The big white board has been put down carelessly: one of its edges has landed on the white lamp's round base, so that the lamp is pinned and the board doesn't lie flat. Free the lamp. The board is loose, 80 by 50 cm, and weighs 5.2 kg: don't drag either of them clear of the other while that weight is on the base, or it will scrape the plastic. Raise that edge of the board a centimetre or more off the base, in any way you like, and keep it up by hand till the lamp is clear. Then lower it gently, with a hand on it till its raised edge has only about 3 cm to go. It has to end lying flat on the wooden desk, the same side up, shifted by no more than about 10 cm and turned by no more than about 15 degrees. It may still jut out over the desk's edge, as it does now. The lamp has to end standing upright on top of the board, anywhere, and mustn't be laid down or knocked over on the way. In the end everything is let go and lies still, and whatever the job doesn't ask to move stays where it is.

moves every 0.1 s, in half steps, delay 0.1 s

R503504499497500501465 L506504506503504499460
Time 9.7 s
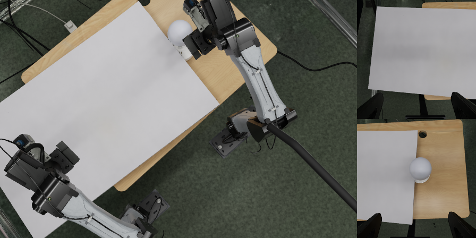C580 R515758358467588535576502565093 L411757269470588537576499565093

R504508498494498503465 L510506510506506501460
R510520494486496508483 L525514528514514503475
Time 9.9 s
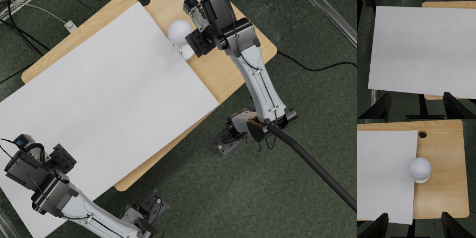C580 R515758358467588535576502565066 L411758269470588537576499565063

R513532489479494513500 L541516542523522504493
R514546483473492515500 L559518554526526503500
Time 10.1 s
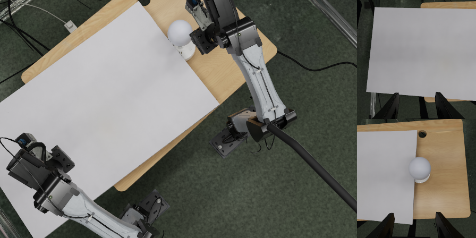C580 R518760359466588532577507564058 L413761272470586541579498561047

R510548478475490516500 L565522560525526500500
R507544476478488515500 L564524557522522499500
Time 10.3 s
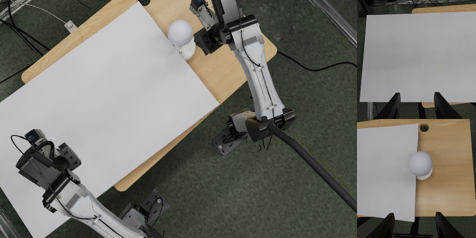C580 R520764358463589526576513563058 L417763277472582549584497554047

R508540474479488516500 L562526556521518496500
R509540475481488517500 L562526556521516496500
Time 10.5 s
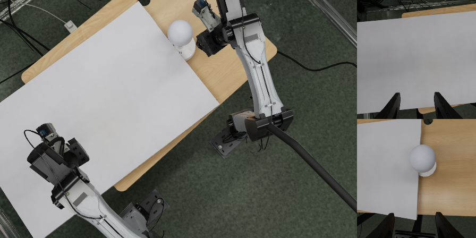C580 R521768357460590520575519563058 L422766282474580555587495549047

R512542475482490515500 L564528557521514496500
R506530478488490514500 L551520540515510495500
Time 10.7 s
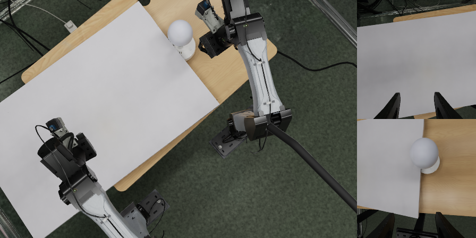C580 R523772356458589515574525563058 L427769287477577560590493543047

R506528478488490514500 L549522539515508495500
R508532477485492514500 L547522547517508498500
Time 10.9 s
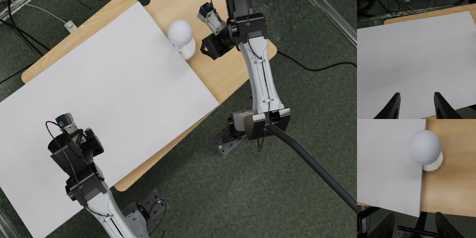C580 R524774355455589512572528563058 L431771291480575564591491539047

R512540475482492515500 L555528552517512498500
R506530481488492514500 L541524537511506497500
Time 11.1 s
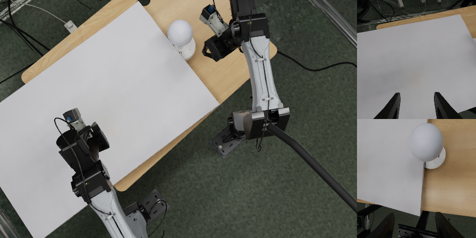C580 R525777354454588508572531562058 L435773295483572568593489535047

R505532482487492515500 L539524536511506497500
R506538481484492516500 L541524544514506499500
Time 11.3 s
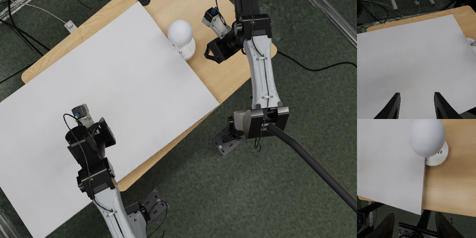C580 R527780353451587505570536562058 L439776300487569571595487530047

R509546480479492516500 L550530549516510500500
R504536484485492514500 L537526535510506499500
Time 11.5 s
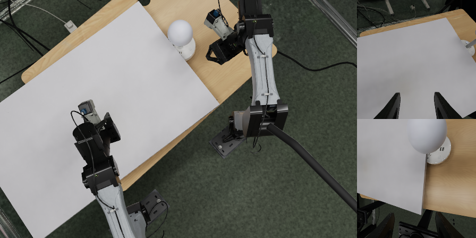C580 R529784352449586500568541561058 L444778305490565575596486524047

R503534483488492514500 L535528536510506499500
R505536480487492515500 L538530547512506500500
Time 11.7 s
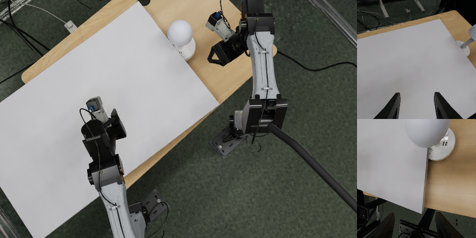C580 R530787351447585497567544560058 L447780308492562578597486521047

R509542480482494515500 L548540553512510500500
R505534482485494514500 L536536537505506499500
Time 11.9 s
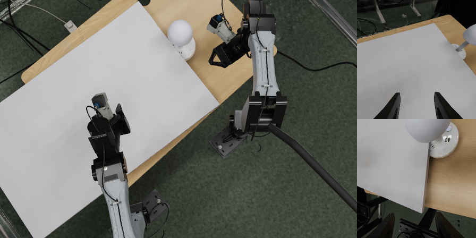C580 R531790350445583492565548559058 L452782313495558581598486516047

R504534481485494514500 L535536536507506500500
R504536481485494514500 L538530547512508500500
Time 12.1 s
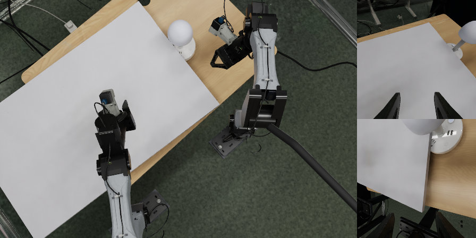C580 R532793349444582489563551558058 L455785316498556583598485513047

R507542479481494517500 L548540553511512501500
R504532481485496514500 L536538537504508500500
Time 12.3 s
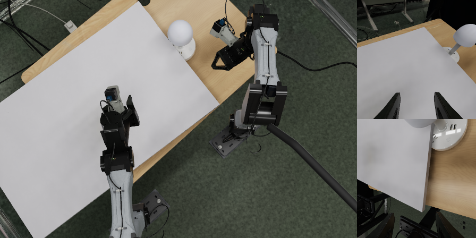C580 R533797348442580484561556556058 L459787321501552586599486507047

R504532481487496515500 L536538537506508501500
R502536480487496515500 L538532547512508500500
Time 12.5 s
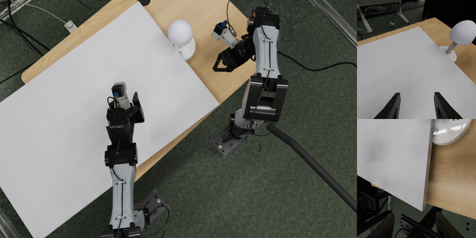C580 R534799347440578481560559555058 L462790324504550587599486504047

R505544480484496516500 L548540553512512500500
R503534483488496514500 L536542537504510500500
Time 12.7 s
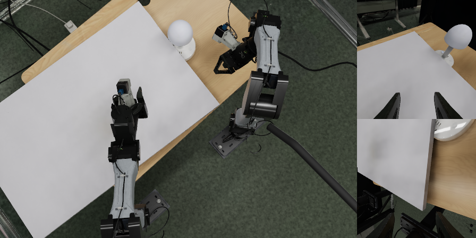C580 R535803345438575476557564551058 L466792330507545589599486499047

R501534487489496515500 L538540538506510501500
R501538487489496515500 L542534547511512501500
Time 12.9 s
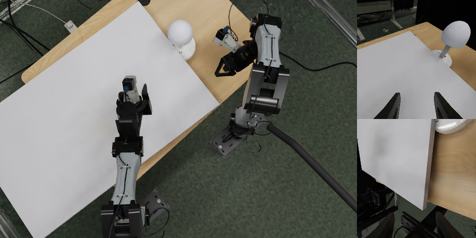C580 R536806344437573473555566550058 L469795333509543590599486496047

R503546483485498514500 L552542555511514501500
R502534485488498514500 L539538541506512501500
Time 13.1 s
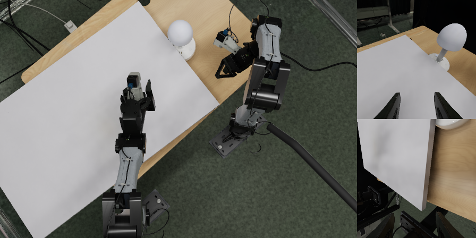C580 R536810343436570469553570548058 L473799337513540591599487492047

R498534483488498514500 L540526546510514503500
R498538483488498514500 L543514557517516503500
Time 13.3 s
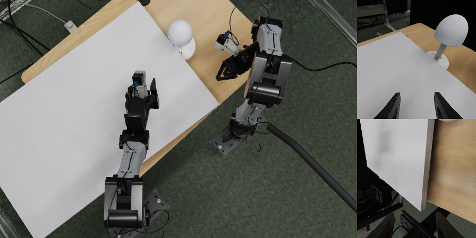C580 R537812342434567466551573546058 L475803340514539591599487490047

R496546479485498514500 L555518568519520504500
R497534482489498512500 L547508555514516503500
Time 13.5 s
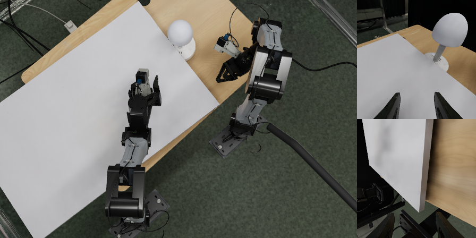C580 R537816340433564463549576543058 L479807344517536592598488486047

R493532480486498513500 L548504557519520504500
R492534482485498514500 L550498565526522503500
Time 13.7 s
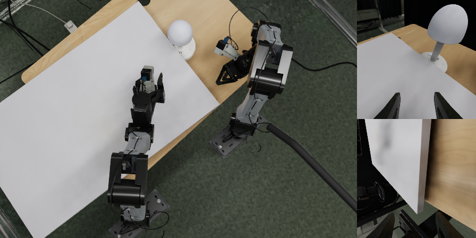C580 R537819339432561460547578541058 L481809347520534592598489483047

R491536479482498515500 L550506565523524504500
R489530480482498515500 L549514556519524504500
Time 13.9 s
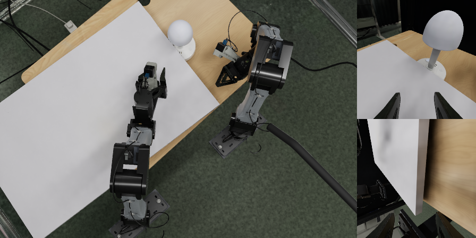C580 R536822337431557456544582537058 L484812353524528593597491478047

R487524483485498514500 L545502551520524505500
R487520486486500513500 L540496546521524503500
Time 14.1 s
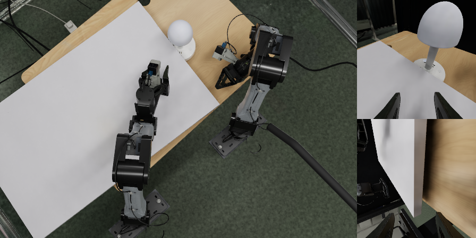C580 R536825336430553452541585533058 L487814356528525593596492473047

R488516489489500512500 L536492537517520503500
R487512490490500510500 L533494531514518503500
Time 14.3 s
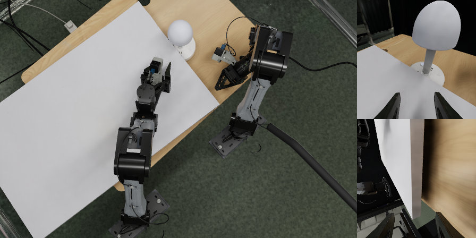C580 R536826335429549450539587530058 L489815359532522592595493469047

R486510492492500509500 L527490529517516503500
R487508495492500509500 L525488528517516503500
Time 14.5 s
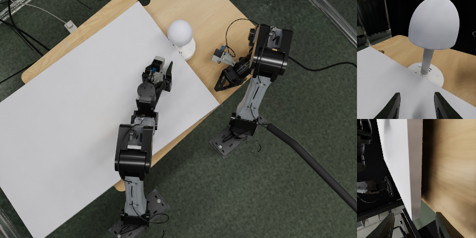C580 R535827335428547449538588528058 L490816360534520592594495466047

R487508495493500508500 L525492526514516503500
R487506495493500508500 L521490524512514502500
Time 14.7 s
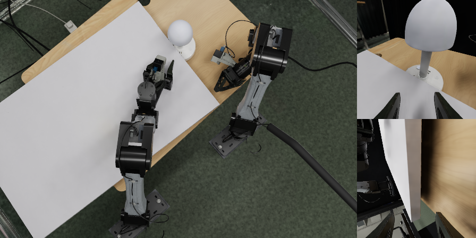C580 R535828334427545448537589526058 L491817361537518591593496463047

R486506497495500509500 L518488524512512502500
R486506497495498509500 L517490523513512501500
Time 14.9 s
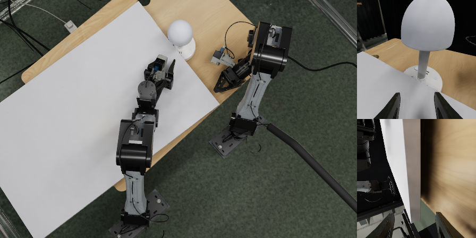C580 R535828334427543447536590524058 L492817362539517590592496461047

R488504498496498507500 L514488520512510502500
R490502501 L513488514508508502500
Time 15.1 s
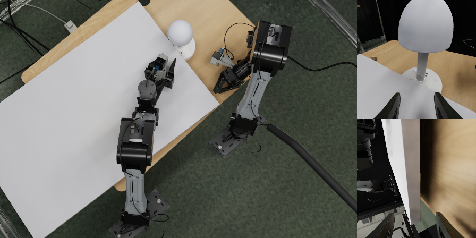C580 R534829333427541446534591523058 L493818363541516590591497459047

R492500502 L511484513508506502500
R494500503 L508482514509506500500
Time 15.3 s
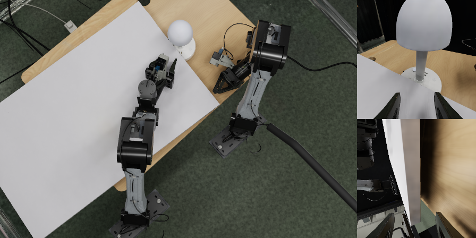C580 R534829333427541446534591523058 L493818363541516590591497459047

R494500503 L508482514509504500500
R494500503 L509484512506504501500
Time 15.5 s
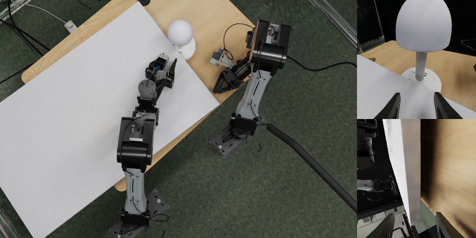C580 R534829333426541446533591523058 L494817364542515590591498458047

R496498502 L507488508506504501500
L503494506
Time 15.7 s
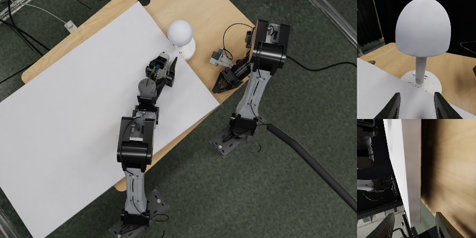C580 R533829333426540446533592523058 L494816364542513590591499458047

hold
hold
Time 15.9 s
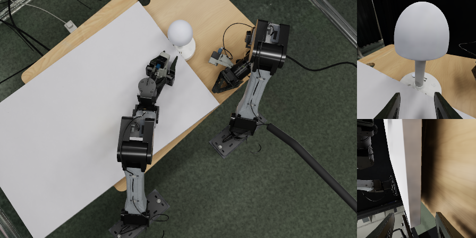C580 R533829333426540446533592524058 L495816365543513589590499457047

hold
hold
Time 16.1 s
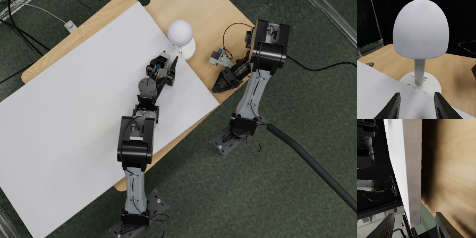C580 R533829333426540446533592523058 L495816365543513589590499456047

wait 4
R496504495 L503498502
R492506493 L507496504
R483510486 L512492511
R475514479 L515492518
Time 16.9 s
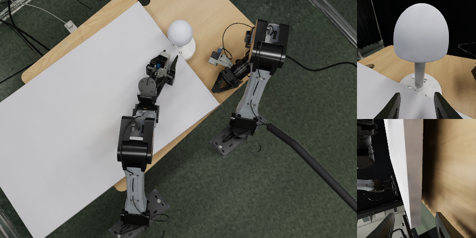C580 R532830333426541446532591525058 L495814366543511589590500456047

R467508472 L520498525
R466504471 L520502530
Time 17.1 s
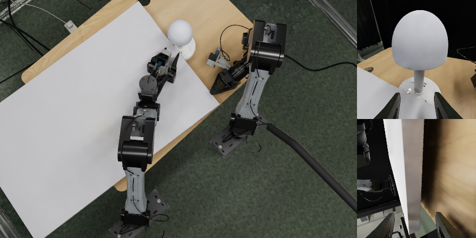C580 R530831331427540445531592525058 L497813368545510589589500455047

R467500474497506498500 L519508536496496500500
R468496479499506497500 L516508537496496500500
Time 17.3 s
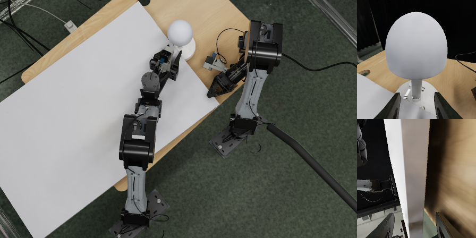C580 R527832328427539444531592523058 L499813371546511588589500454047

R475494488502506497500 L513508537496494500500
R481494494504506498500 L513508537496494500500
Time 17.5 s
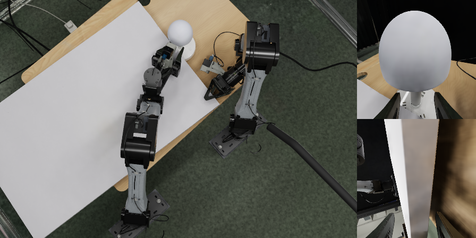C580 R525831327427539444531592523058 L501813374546511588589500454047

R490494497504506498461 L511508534496494500500
R494494499503504499461 L510508531496494500500
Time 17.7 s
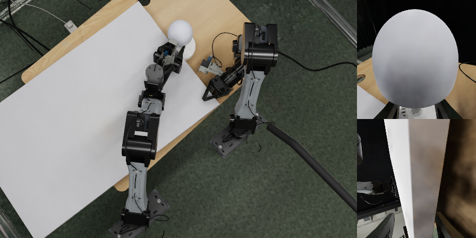C580 R524831327427539444532592523047 L502813376546511588589500454047

R497494501504504498482 L505508524496494500500
R496490500501504498489 L502508517496494500500
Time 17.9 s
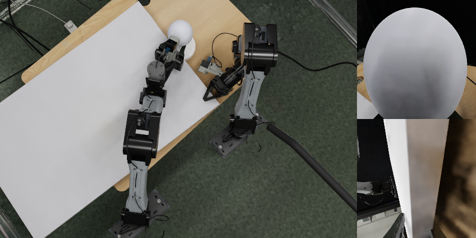C580 R524832327427539444532592524031 L503813379546511588589500454047

R496486500501504498489 L500508509496494500500
R496482500501504498489 L499510506496494500500
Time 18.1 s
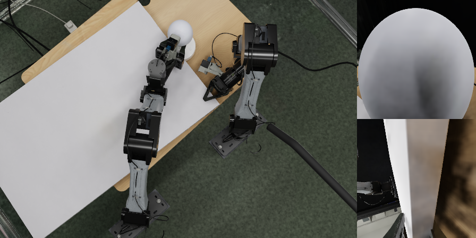C580 R524832327427539444532592524031 L503813380546511588589500454047

R494476499 L498510503496494500500
R494468499 L498510503496494500500
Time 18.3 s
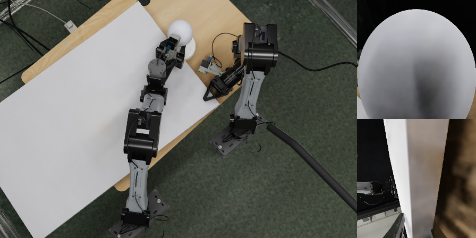C580 R524832327427539444532592524031 L503813380545511588589500454047

R494464499 L496510502496494500500
R494462499 L496510502496494500500
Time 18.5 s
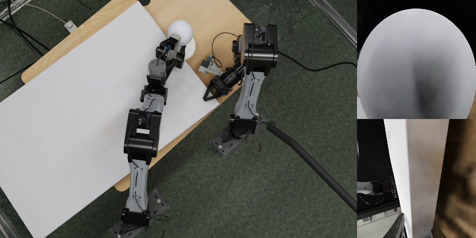C580 R524830326427540444532592524030 L503813380545511589589500455047

R494468499 L497508501
R494468499 L499506502
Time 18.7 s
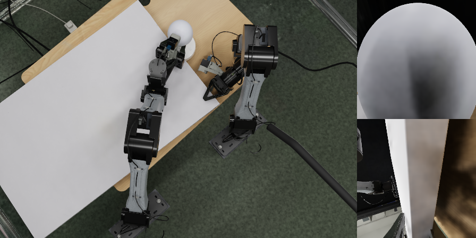C580 R524829326427540444532592524030 L503814380544512589590500456047

R494468499
R494468499
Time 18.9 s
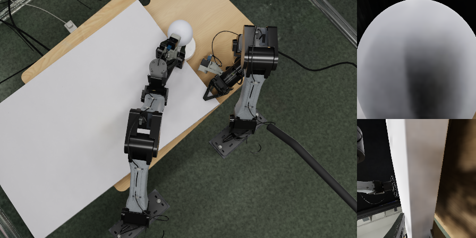C580 R524828326427540444532592524030 L503814380543513589590500457047

R496470500
R496476500501506498490
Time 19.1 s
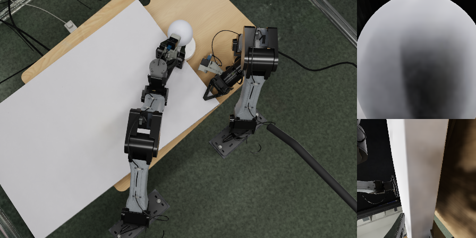C580 R524827326427540444532592524030 L503814380543513589590500457047

R496478500501506498490
R496480500501506498490
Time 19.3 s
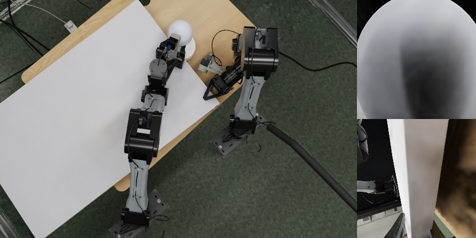C580 R524827326427540444532592524029 L503814380543513589590500457047

R496480500501506498490
R496480500500506500490
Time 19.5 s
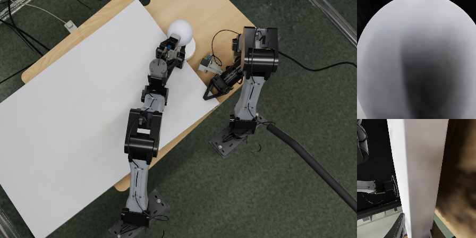C580 R524826326427540444532591525029 L503814380543513589590500457047

R496484500
R497490501
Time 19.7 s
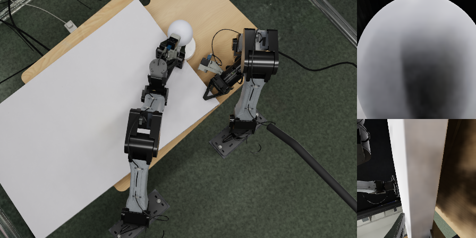C580 R524825326427541445532591525029 L503814380543513590590500457047

R497494501
R496494502
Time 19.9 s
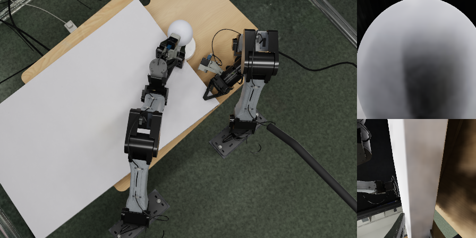C580 R524825326427541445533591525029 L503814380543512590590499457047

R496496502
R496496502
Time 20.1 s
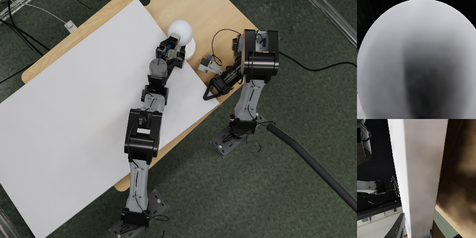C580 R524825326427541445533591525029 L503814380543512590590499457047

R496496502
R496496502
R496496502
R496496502
R496498502
R496498502
R496498502
R498498503
R498498503
R496498502
R496498502
R496498502
R498498503
R498498503
R498500503 L499502497500500500460
R496504502 L499502497500500500460
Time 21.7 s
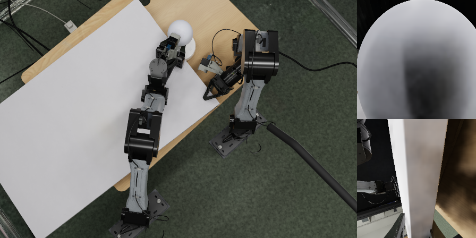C580 R524825326427541445533591525029 L503814380543512590590499457036

R497508501 L498504499500500500477
R497512501 L498504499500500500478
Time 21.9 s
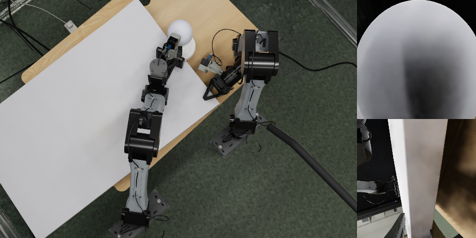C580 R524825326427541445533591525029 L503814380543512589590500457023

R498512503 L503492506501500498478
R498514503 L508480514503500499478
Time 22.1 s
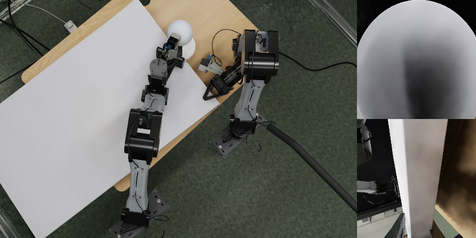C580 R524825326427541445532591525029 L503814380543512589590500457023

R498514503 L519468531505500499490
R498512503 L531456547508500498490
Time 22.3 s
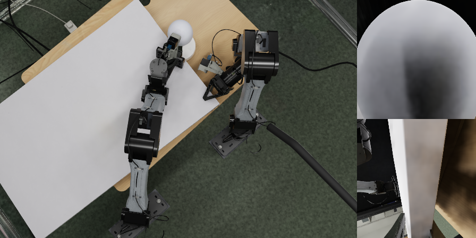C580 R524825326427541445532591525029 L504814381543513589590500457023

R498512503 L539458557509500496490
R498514503 L543458562511500497490
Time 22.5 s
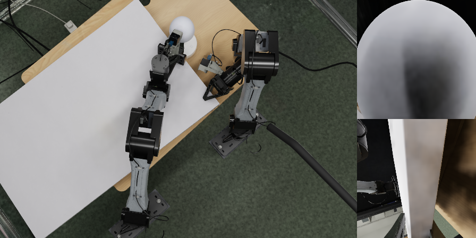C580 R524825326427541445532591525029 L506813385543514589590500456023

R498514503 L537448556512500495490
R498514503 L532436548515500495490
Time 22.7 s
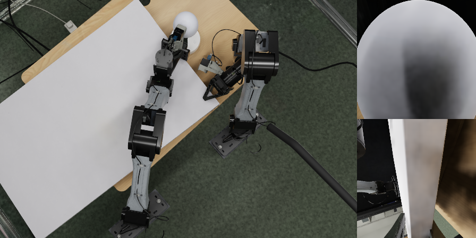C580 R524825326427541445532591525029 L510814389544514589590500456023

R498518503 L521410535518498492490
R498522503 L513384526523498492490
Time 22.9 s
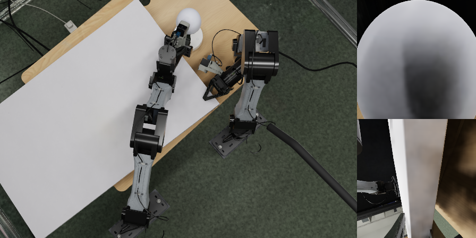C580 R524825326427541445532591525029 L511814391544514589590500456023

R498528503 L507362520526498492490
R498534503 L503342518528498491490
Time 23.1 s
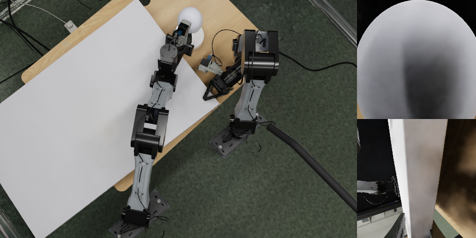C580 R524825325427541445532591525029 L512813391544515589590500456023

R497532505 L503342518528498491490
R499526506 L503344515528498491490
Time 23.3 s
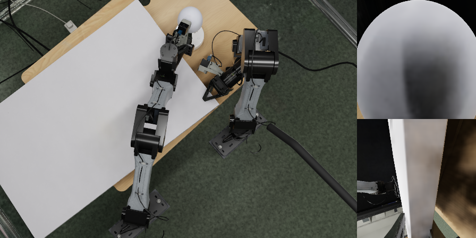C580 R523826325427540445532592524029 L512813392544515589590500456023

R500522507 L503344515529498489490
R500522507 L503346515529498489490
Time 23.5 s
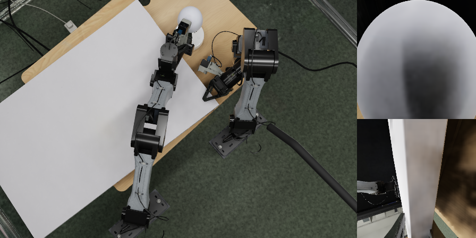C580 R523826325427540445532592524029 L512813392544516589590500456023

R500522507 L503346515529498489490
R499522506 L503344515529498489490
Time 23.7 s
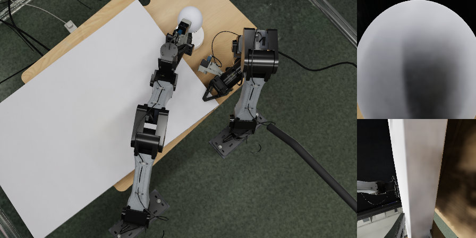C580 R523826325427540445532592524029 L512813392543515589590500456023

R499522506 L502354513528500491490
R500532507 L501358505523500492490
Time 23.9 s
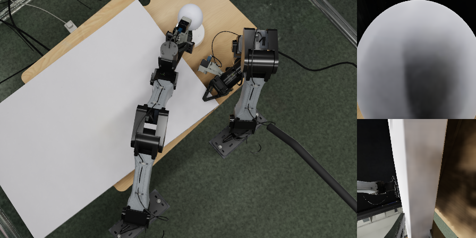C580 R523826325427540445532592524029 L512806393543510590590500456023

R500540507 L501380503517500494490
R502548508 L500416500509500496490
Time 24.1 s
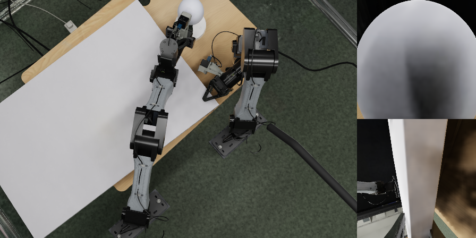C580 R523827325426539445531592523029 L512793394543503590590502457023

R502550508 L500452500
R506552510 L500480500
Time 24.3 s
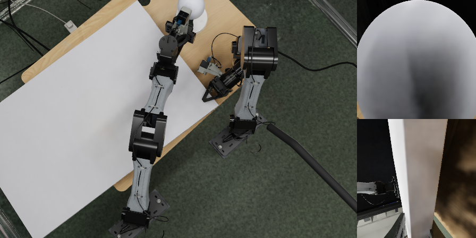C580 R523829325426538445530593523029 L512788394543501590590502457023

R507554511503500495490 L498488499
R508556514504500493490 L487486490
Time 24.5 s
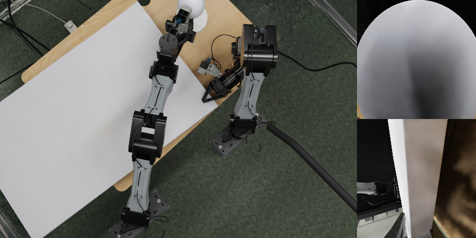C580 R523831325425536445529593522029 L512788394543503590590501457023

R510556515505500491490 L478482483
R513552514505500491504 L455488465
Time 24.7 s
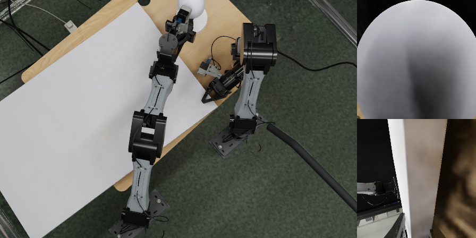C580 R523832325425536445529593521029 L512786394543502590590501457023

R514550515505498491500 L439508449498502503490
R514548515505498491508 L421532445493500505490
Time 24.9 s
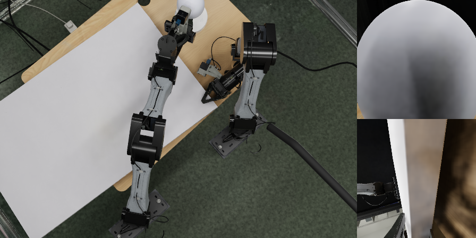C580 R523832325425536445529593521029 L510781390543499590590502457023

R514550515505498491500 L411548447491500504490
R514550515505498491500 L426548453491502504490
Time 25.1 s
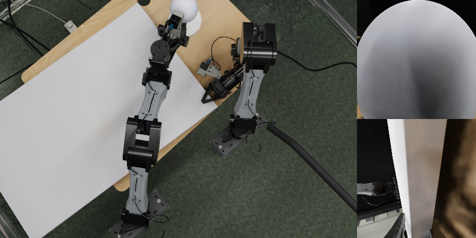C580 R523832325425536445529593521029 L504781387542499591591502458023

R514548515505498491514 L433550448491504504490
R514546515505498491500 L437546441491506504490
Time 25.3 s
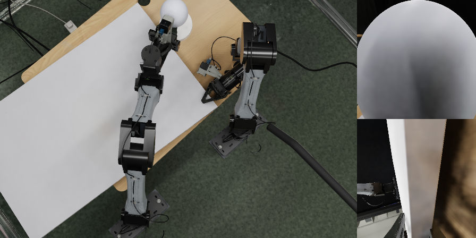C580 R523832325424536446530593521032 L497783384541500591591502459023

R516546512506496494494 L441542441493508505490
R516538504505492496491 L437546441493506505490
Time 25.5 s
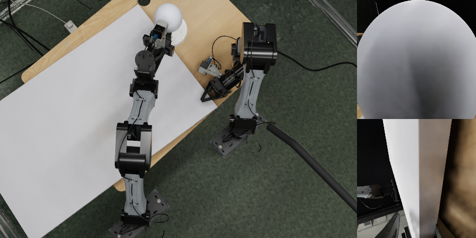C580 R523834327424539448533592522038 L491784379541501591591501459023

R500500500500500500500 L500500500500500500490
R500500500 L500500500
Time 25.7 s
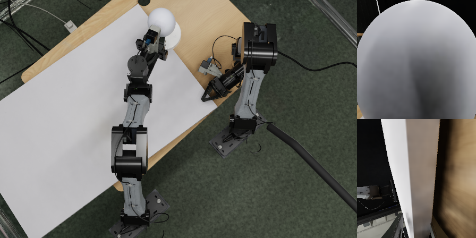C580 R523834327424540448533592521035 L487783377540500592592502460023

L505500503
L498516496
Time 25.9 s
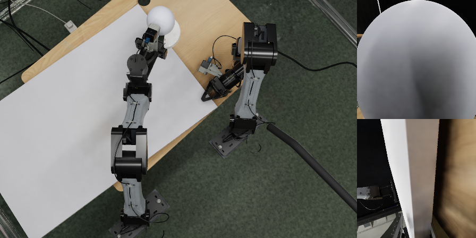C580 R523834327424540448534592521035 L489781378540499591591502460023

L497520498
L497520498
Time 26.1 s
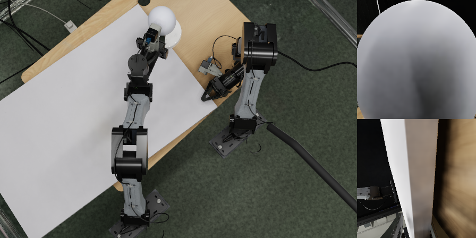C580 R523834327424540448534592521035 L489781378540499591591502460023

R501504498 L491522492
R501506498 L484526488
R501508498 L472536477
R501512498 L460548466490502501490
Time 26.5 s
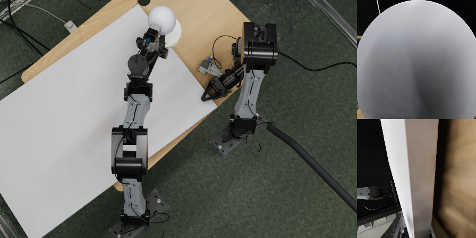C580 R523834327424540448534592521035 L488780377540497591591503460023

R501514498 L447566456485502503490
R501518498 L443570451485504503490
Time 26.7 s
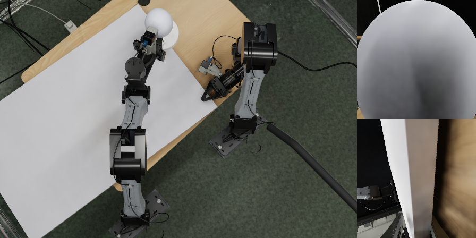C580 R523834327424540448534592521035 L484783375540500592592502460023

R501520498 L445574448486506504490
R501520498 L450578446486506504490
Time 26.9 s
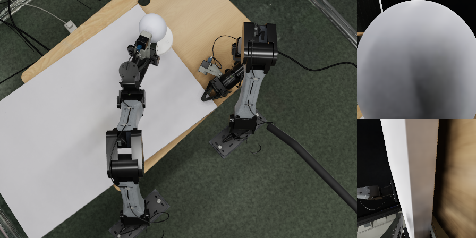C580 R523834327424540448534592521035 L479786372539501592592501461023

R501520498 L462582450486508504490
R501520498 L468584454486508504490
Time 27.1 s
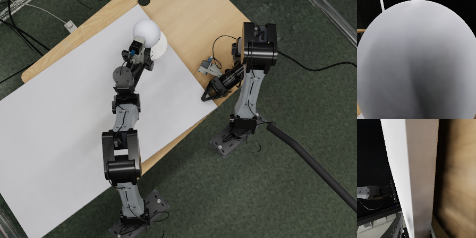C580 R523834327424540448534592521035 L475790369539503592592500461023

R501520498 L481584464486508504490
R501520498 L491588472485508505490
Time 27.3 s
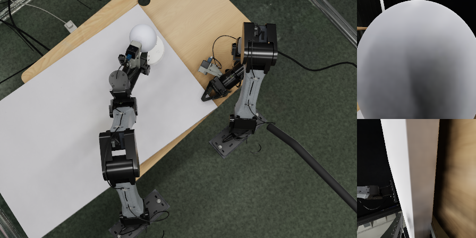C580 R523834327424540448533592521035 L473792367540504592592500460023

R500518500 L497582477485508505490
R500516500 L499592481484508504490
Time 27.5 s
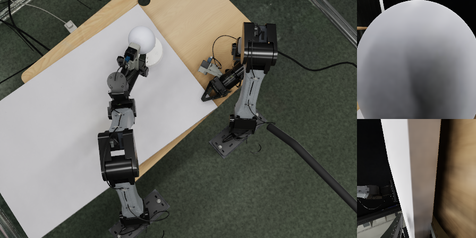C580 R523834327424540448533592522035 L473792366541504591591501459023

R500516500 L497602482482506503490
R500516500 L496606484480504502490
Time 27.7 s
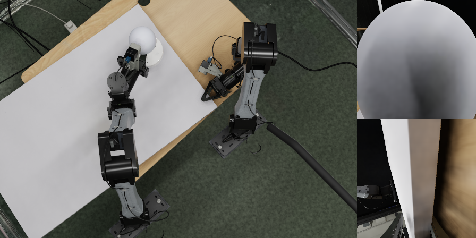C580 R523834327424540448533592522035 L473792366542503591591502458023

R500516500 L494612483478504501490
R500516500 L495610481480504502490
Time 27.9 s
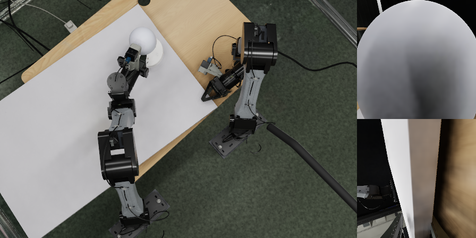C580 R523834327424540448533592522035 L473794366542504591591501458023

R500518500 L495608481480504502490
R500518500 L495602481480502502490
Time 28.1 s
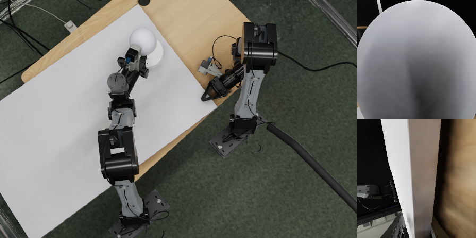C580 R523834327424540448533592522035 L473796366542504590591502458023

R500516500 L495602481480502502490
R500516500 L495602481480504502490
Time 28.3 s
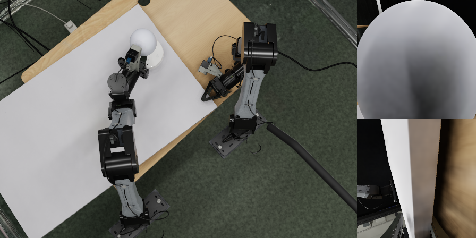C580 R523834327424540448533592522035 L473797366542505590591501458023

R500516500 L495600481480504502490
R500516500 L495598481480502502490
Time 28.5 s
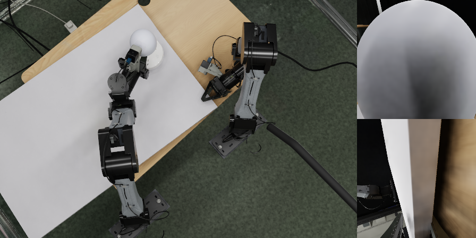C580 R523834327424540448533592522035 L473798366543506590590501457023

R500516500 L495592481481502501490
R500518500 L495588481483502502490
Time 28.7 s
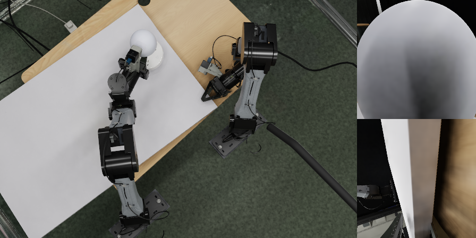C580 R523834327424540448533592522035 L473799366543506590590501457023

R500518500 L495588481481502501490
R500516500 L495588481481502501490
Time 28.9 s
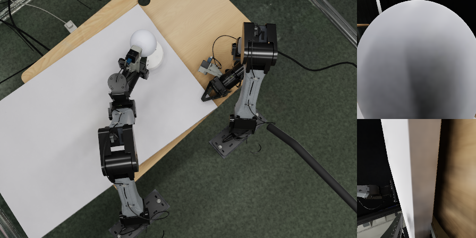C580 R523834327424540448533592522035 L473799366543506590590501457023

R500516500 L495588481481502501490
R500516500 L496578484483502502490
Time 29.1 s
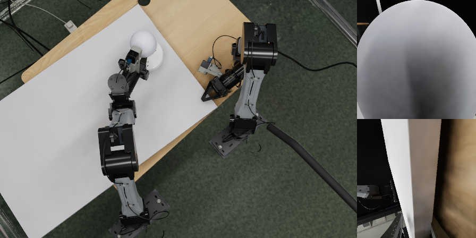C580 R523834327424540448533592522035 L473804365542509590590500457023

R500516500 L500548488490502501490
R500516500 L502530492493502500490
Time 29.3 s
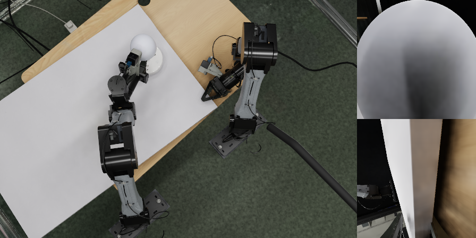C580 R523835327424540448533592522035 L472806365543510590590500457023

R500516500 L501530494493502500490
R500516500 L501530494493502500490
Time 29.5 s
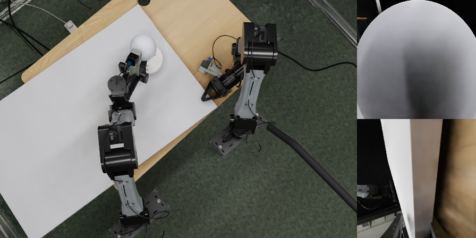C580 R523835327424540448533592522035 L472806365543510590590500457023

R500516500 L501528494493502500490
R500516500 L501528494493500500490
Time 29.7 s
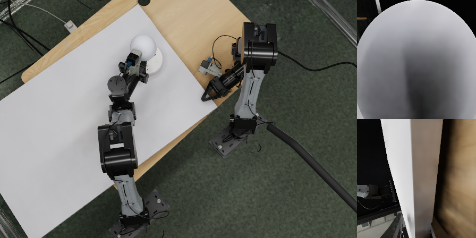C580 R523835327424540448533592523035 L472806365543509590590500457023

R500516500 L501526494493500500490
R500516500 L501526494493500500490
R500514500500500496500 L501528494493500500524
R502512501502500492500 L501532494493500500524
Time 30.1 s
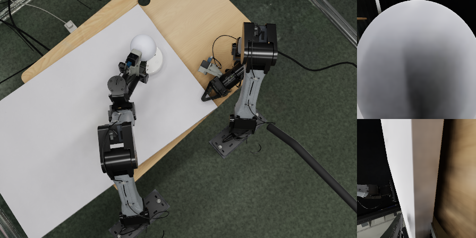C580 R523835327424540448533592523035 L472806365543510590590500457026

R503508499502502488505 L498528487493500500519
R505502499507500483505 L493484492
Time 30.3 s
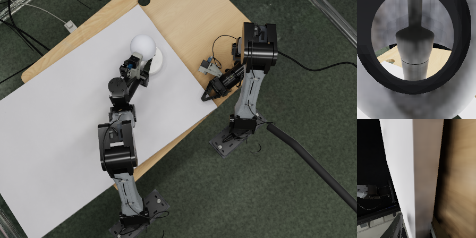C580 R523835328425541449534591523036 L472814362544516589590498456045

R505498499508500482505 L486466480508500498500
R512496500511496481500 L478456469511500497500
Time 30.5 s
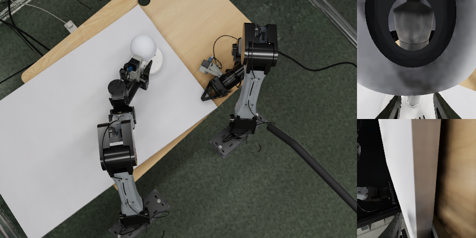C580 R523835328424542451536591523040 L472817360544519588590497456045

R514498503510494483500 L471442458513498498500
R518500505509492484500 L468428454517498498500
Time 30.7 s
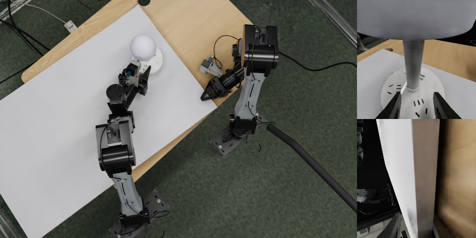C580 R523835328424544452538590522041 L469821354544522587590494457045

R521500507510492487500 L470404455521500500500
R523500508510490487500 L470396460522500501500
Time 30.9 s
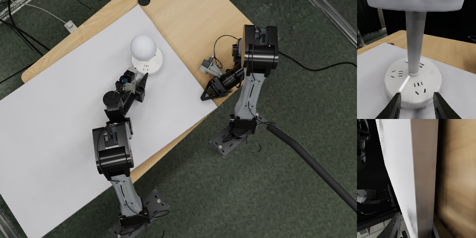C580 R523835328424544452538590522041 L467820349543521588590494457045

R526500510510490487500 L475386467522500501500
R530500512510490487500 L479382472521502500500
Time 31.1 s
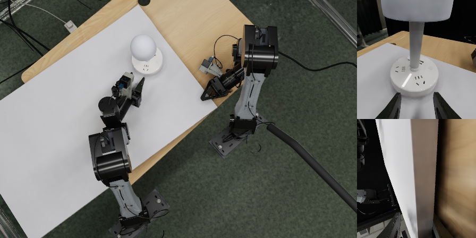C580 R523835328424544452538590522041 L464817344543520588590495457045

R528500511510490487500 L487380486521502500500
R527500509510490487500 L494384499518502501500
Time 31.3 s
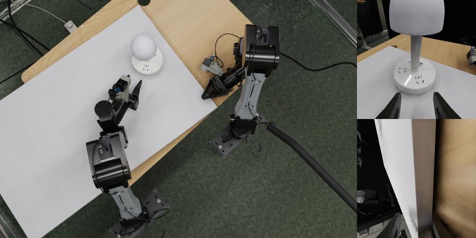C580 R524835330424545453539589523041 L462812342543519588590495457045

R530492508507490488500 L499398506518500501500
R533484510507490488500 L499404511518500501500
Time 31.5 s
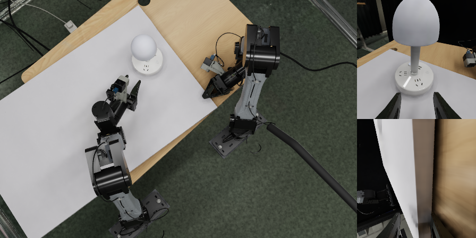C580 R525835330424546453539589523042 L463809341544519588590495456045

R537466512506490490500 L498418512518498501500
R538462510510488490500 L498424512518498501500
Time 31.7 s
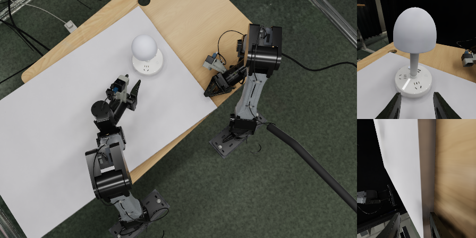C580 R526832332423543453539590518042 L463807341545519587589495455045

R536472509516484488500 L495426513518498501500
R534478501516480488500 L495428513518498501500
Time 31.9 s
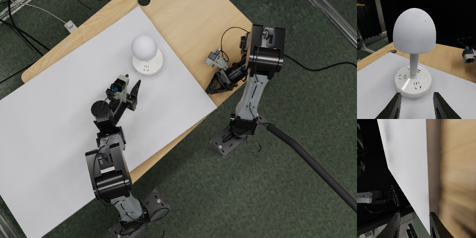C580 R528828334422543456539590519042 L463807341545519587589495455045

R533480494512480486500 L495428513518498501500
R534482492512480486500 L495428513518498501500
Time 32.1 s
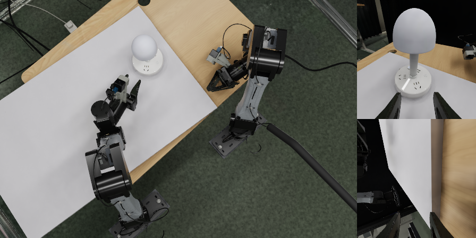C580 R528826335421542455538591519042 L463806341545518588589495455045

R532484493513480485500 L495436513515498502500
R531488490512478484500 L495452513512498500500
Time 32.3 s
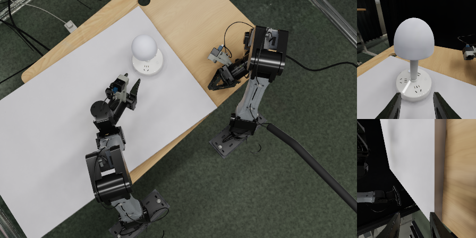C580 R529824336421543456538590519042 L463802341545515588589498455045

R530492487512478484500 L496470511507498500500
R530494487511480485500 L498486508
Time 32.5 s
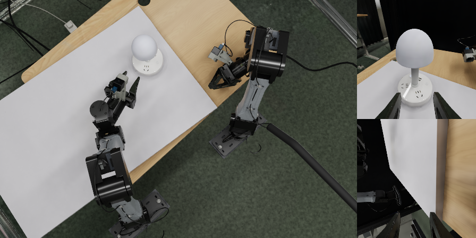C580 R529823336421543456538590520042 L463800342544513589589499455045

R529490486511480485500 L497492505
R530488487511480485500 L498492503
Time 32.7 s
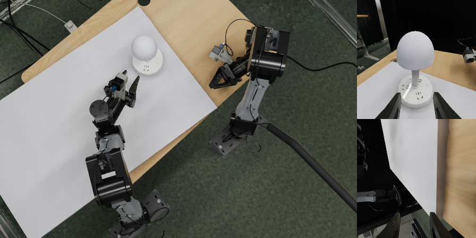C580 R530822336421543456538590519042 L462799342544513589589498455045

R529492486512480484500 L498496503
R527498485512480484500 L499496502
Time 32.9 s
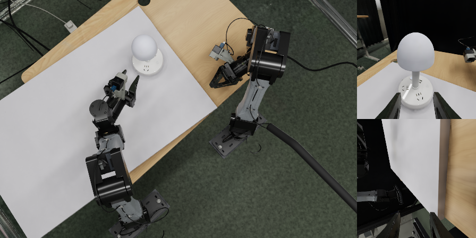C580 R530821337421543456538590520042 L462799342544513589589499455045

R523500483511480485500
R523502483509480484500
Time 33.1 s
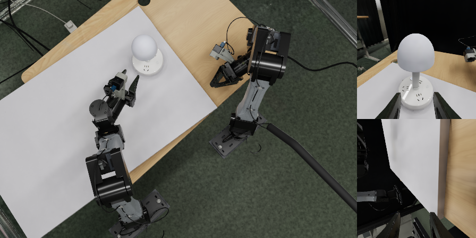C580 R530821337421543456538590520042 L462798342544513589589499455045

R523502483509480484500
R523502483509480484500
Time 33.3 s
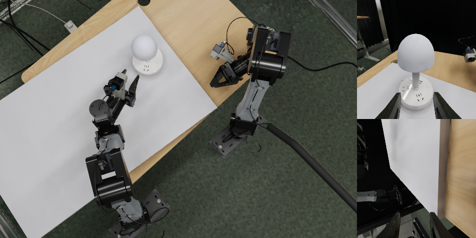C580 R531821337422544456539590521042 L462798342544513589589499455045

R522502482508482486500
R518506485504484489500
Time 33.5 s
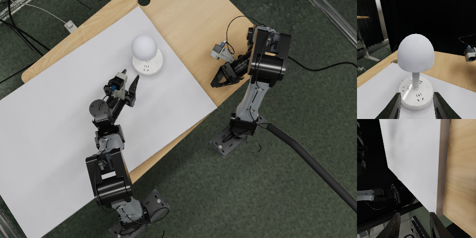C580 R532821336424547455540588525042 L462798342544513589589499455045

R515506486500488491500
R510506490499492495500
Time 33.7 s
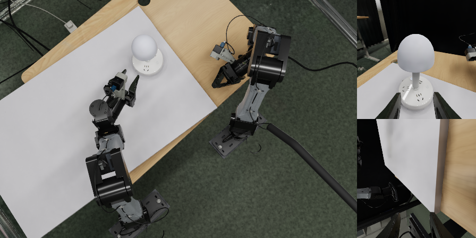C580 R532821336426549454541587526042 L462798342544512589589499455045

R506504494499494497500
hold
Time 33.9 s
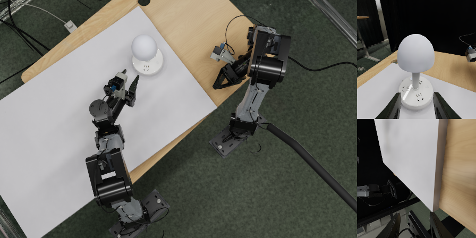C580 R533821335428550452542586527042 L462798342544512589589499455045

hold
hold
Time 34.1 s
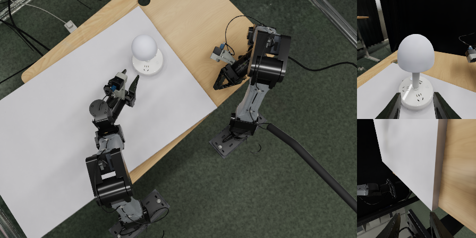C580 R534821335429551451542586528042 L462798342544512589589499455045

hold
hold
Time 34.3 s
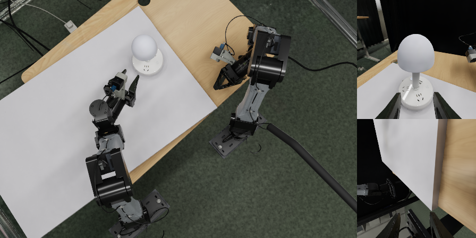C580 R534821335429551451542586528042 L462798342544512589589499455045

hold
hold
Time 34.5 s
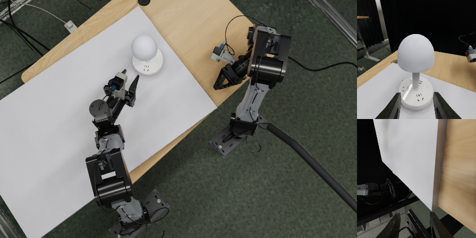C580 R534821335429551451542586528042 L462798342544512589590499455045

hold
hold
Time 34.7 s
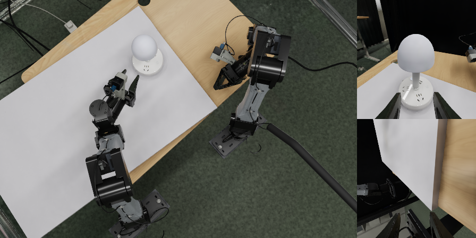C580 R534821335429551451542586528042 L462798342544512589590499455045

hold
hold
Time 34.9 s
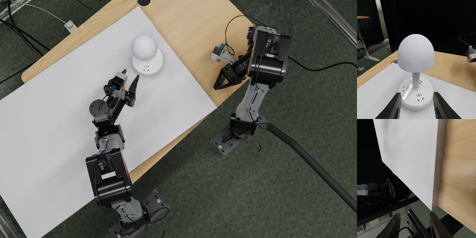C580 R534821335429551451542586528042 L462798342544512589590499455045

hold
hold
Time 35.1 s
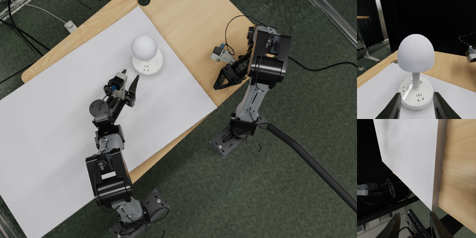C580 R534821335429551451542586528042 L462798342544512589590499455045

hold
hold
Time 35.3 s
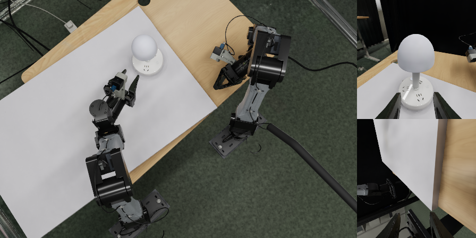C580 R534821335429551451542586528042 L462798342544512589590499455045

done
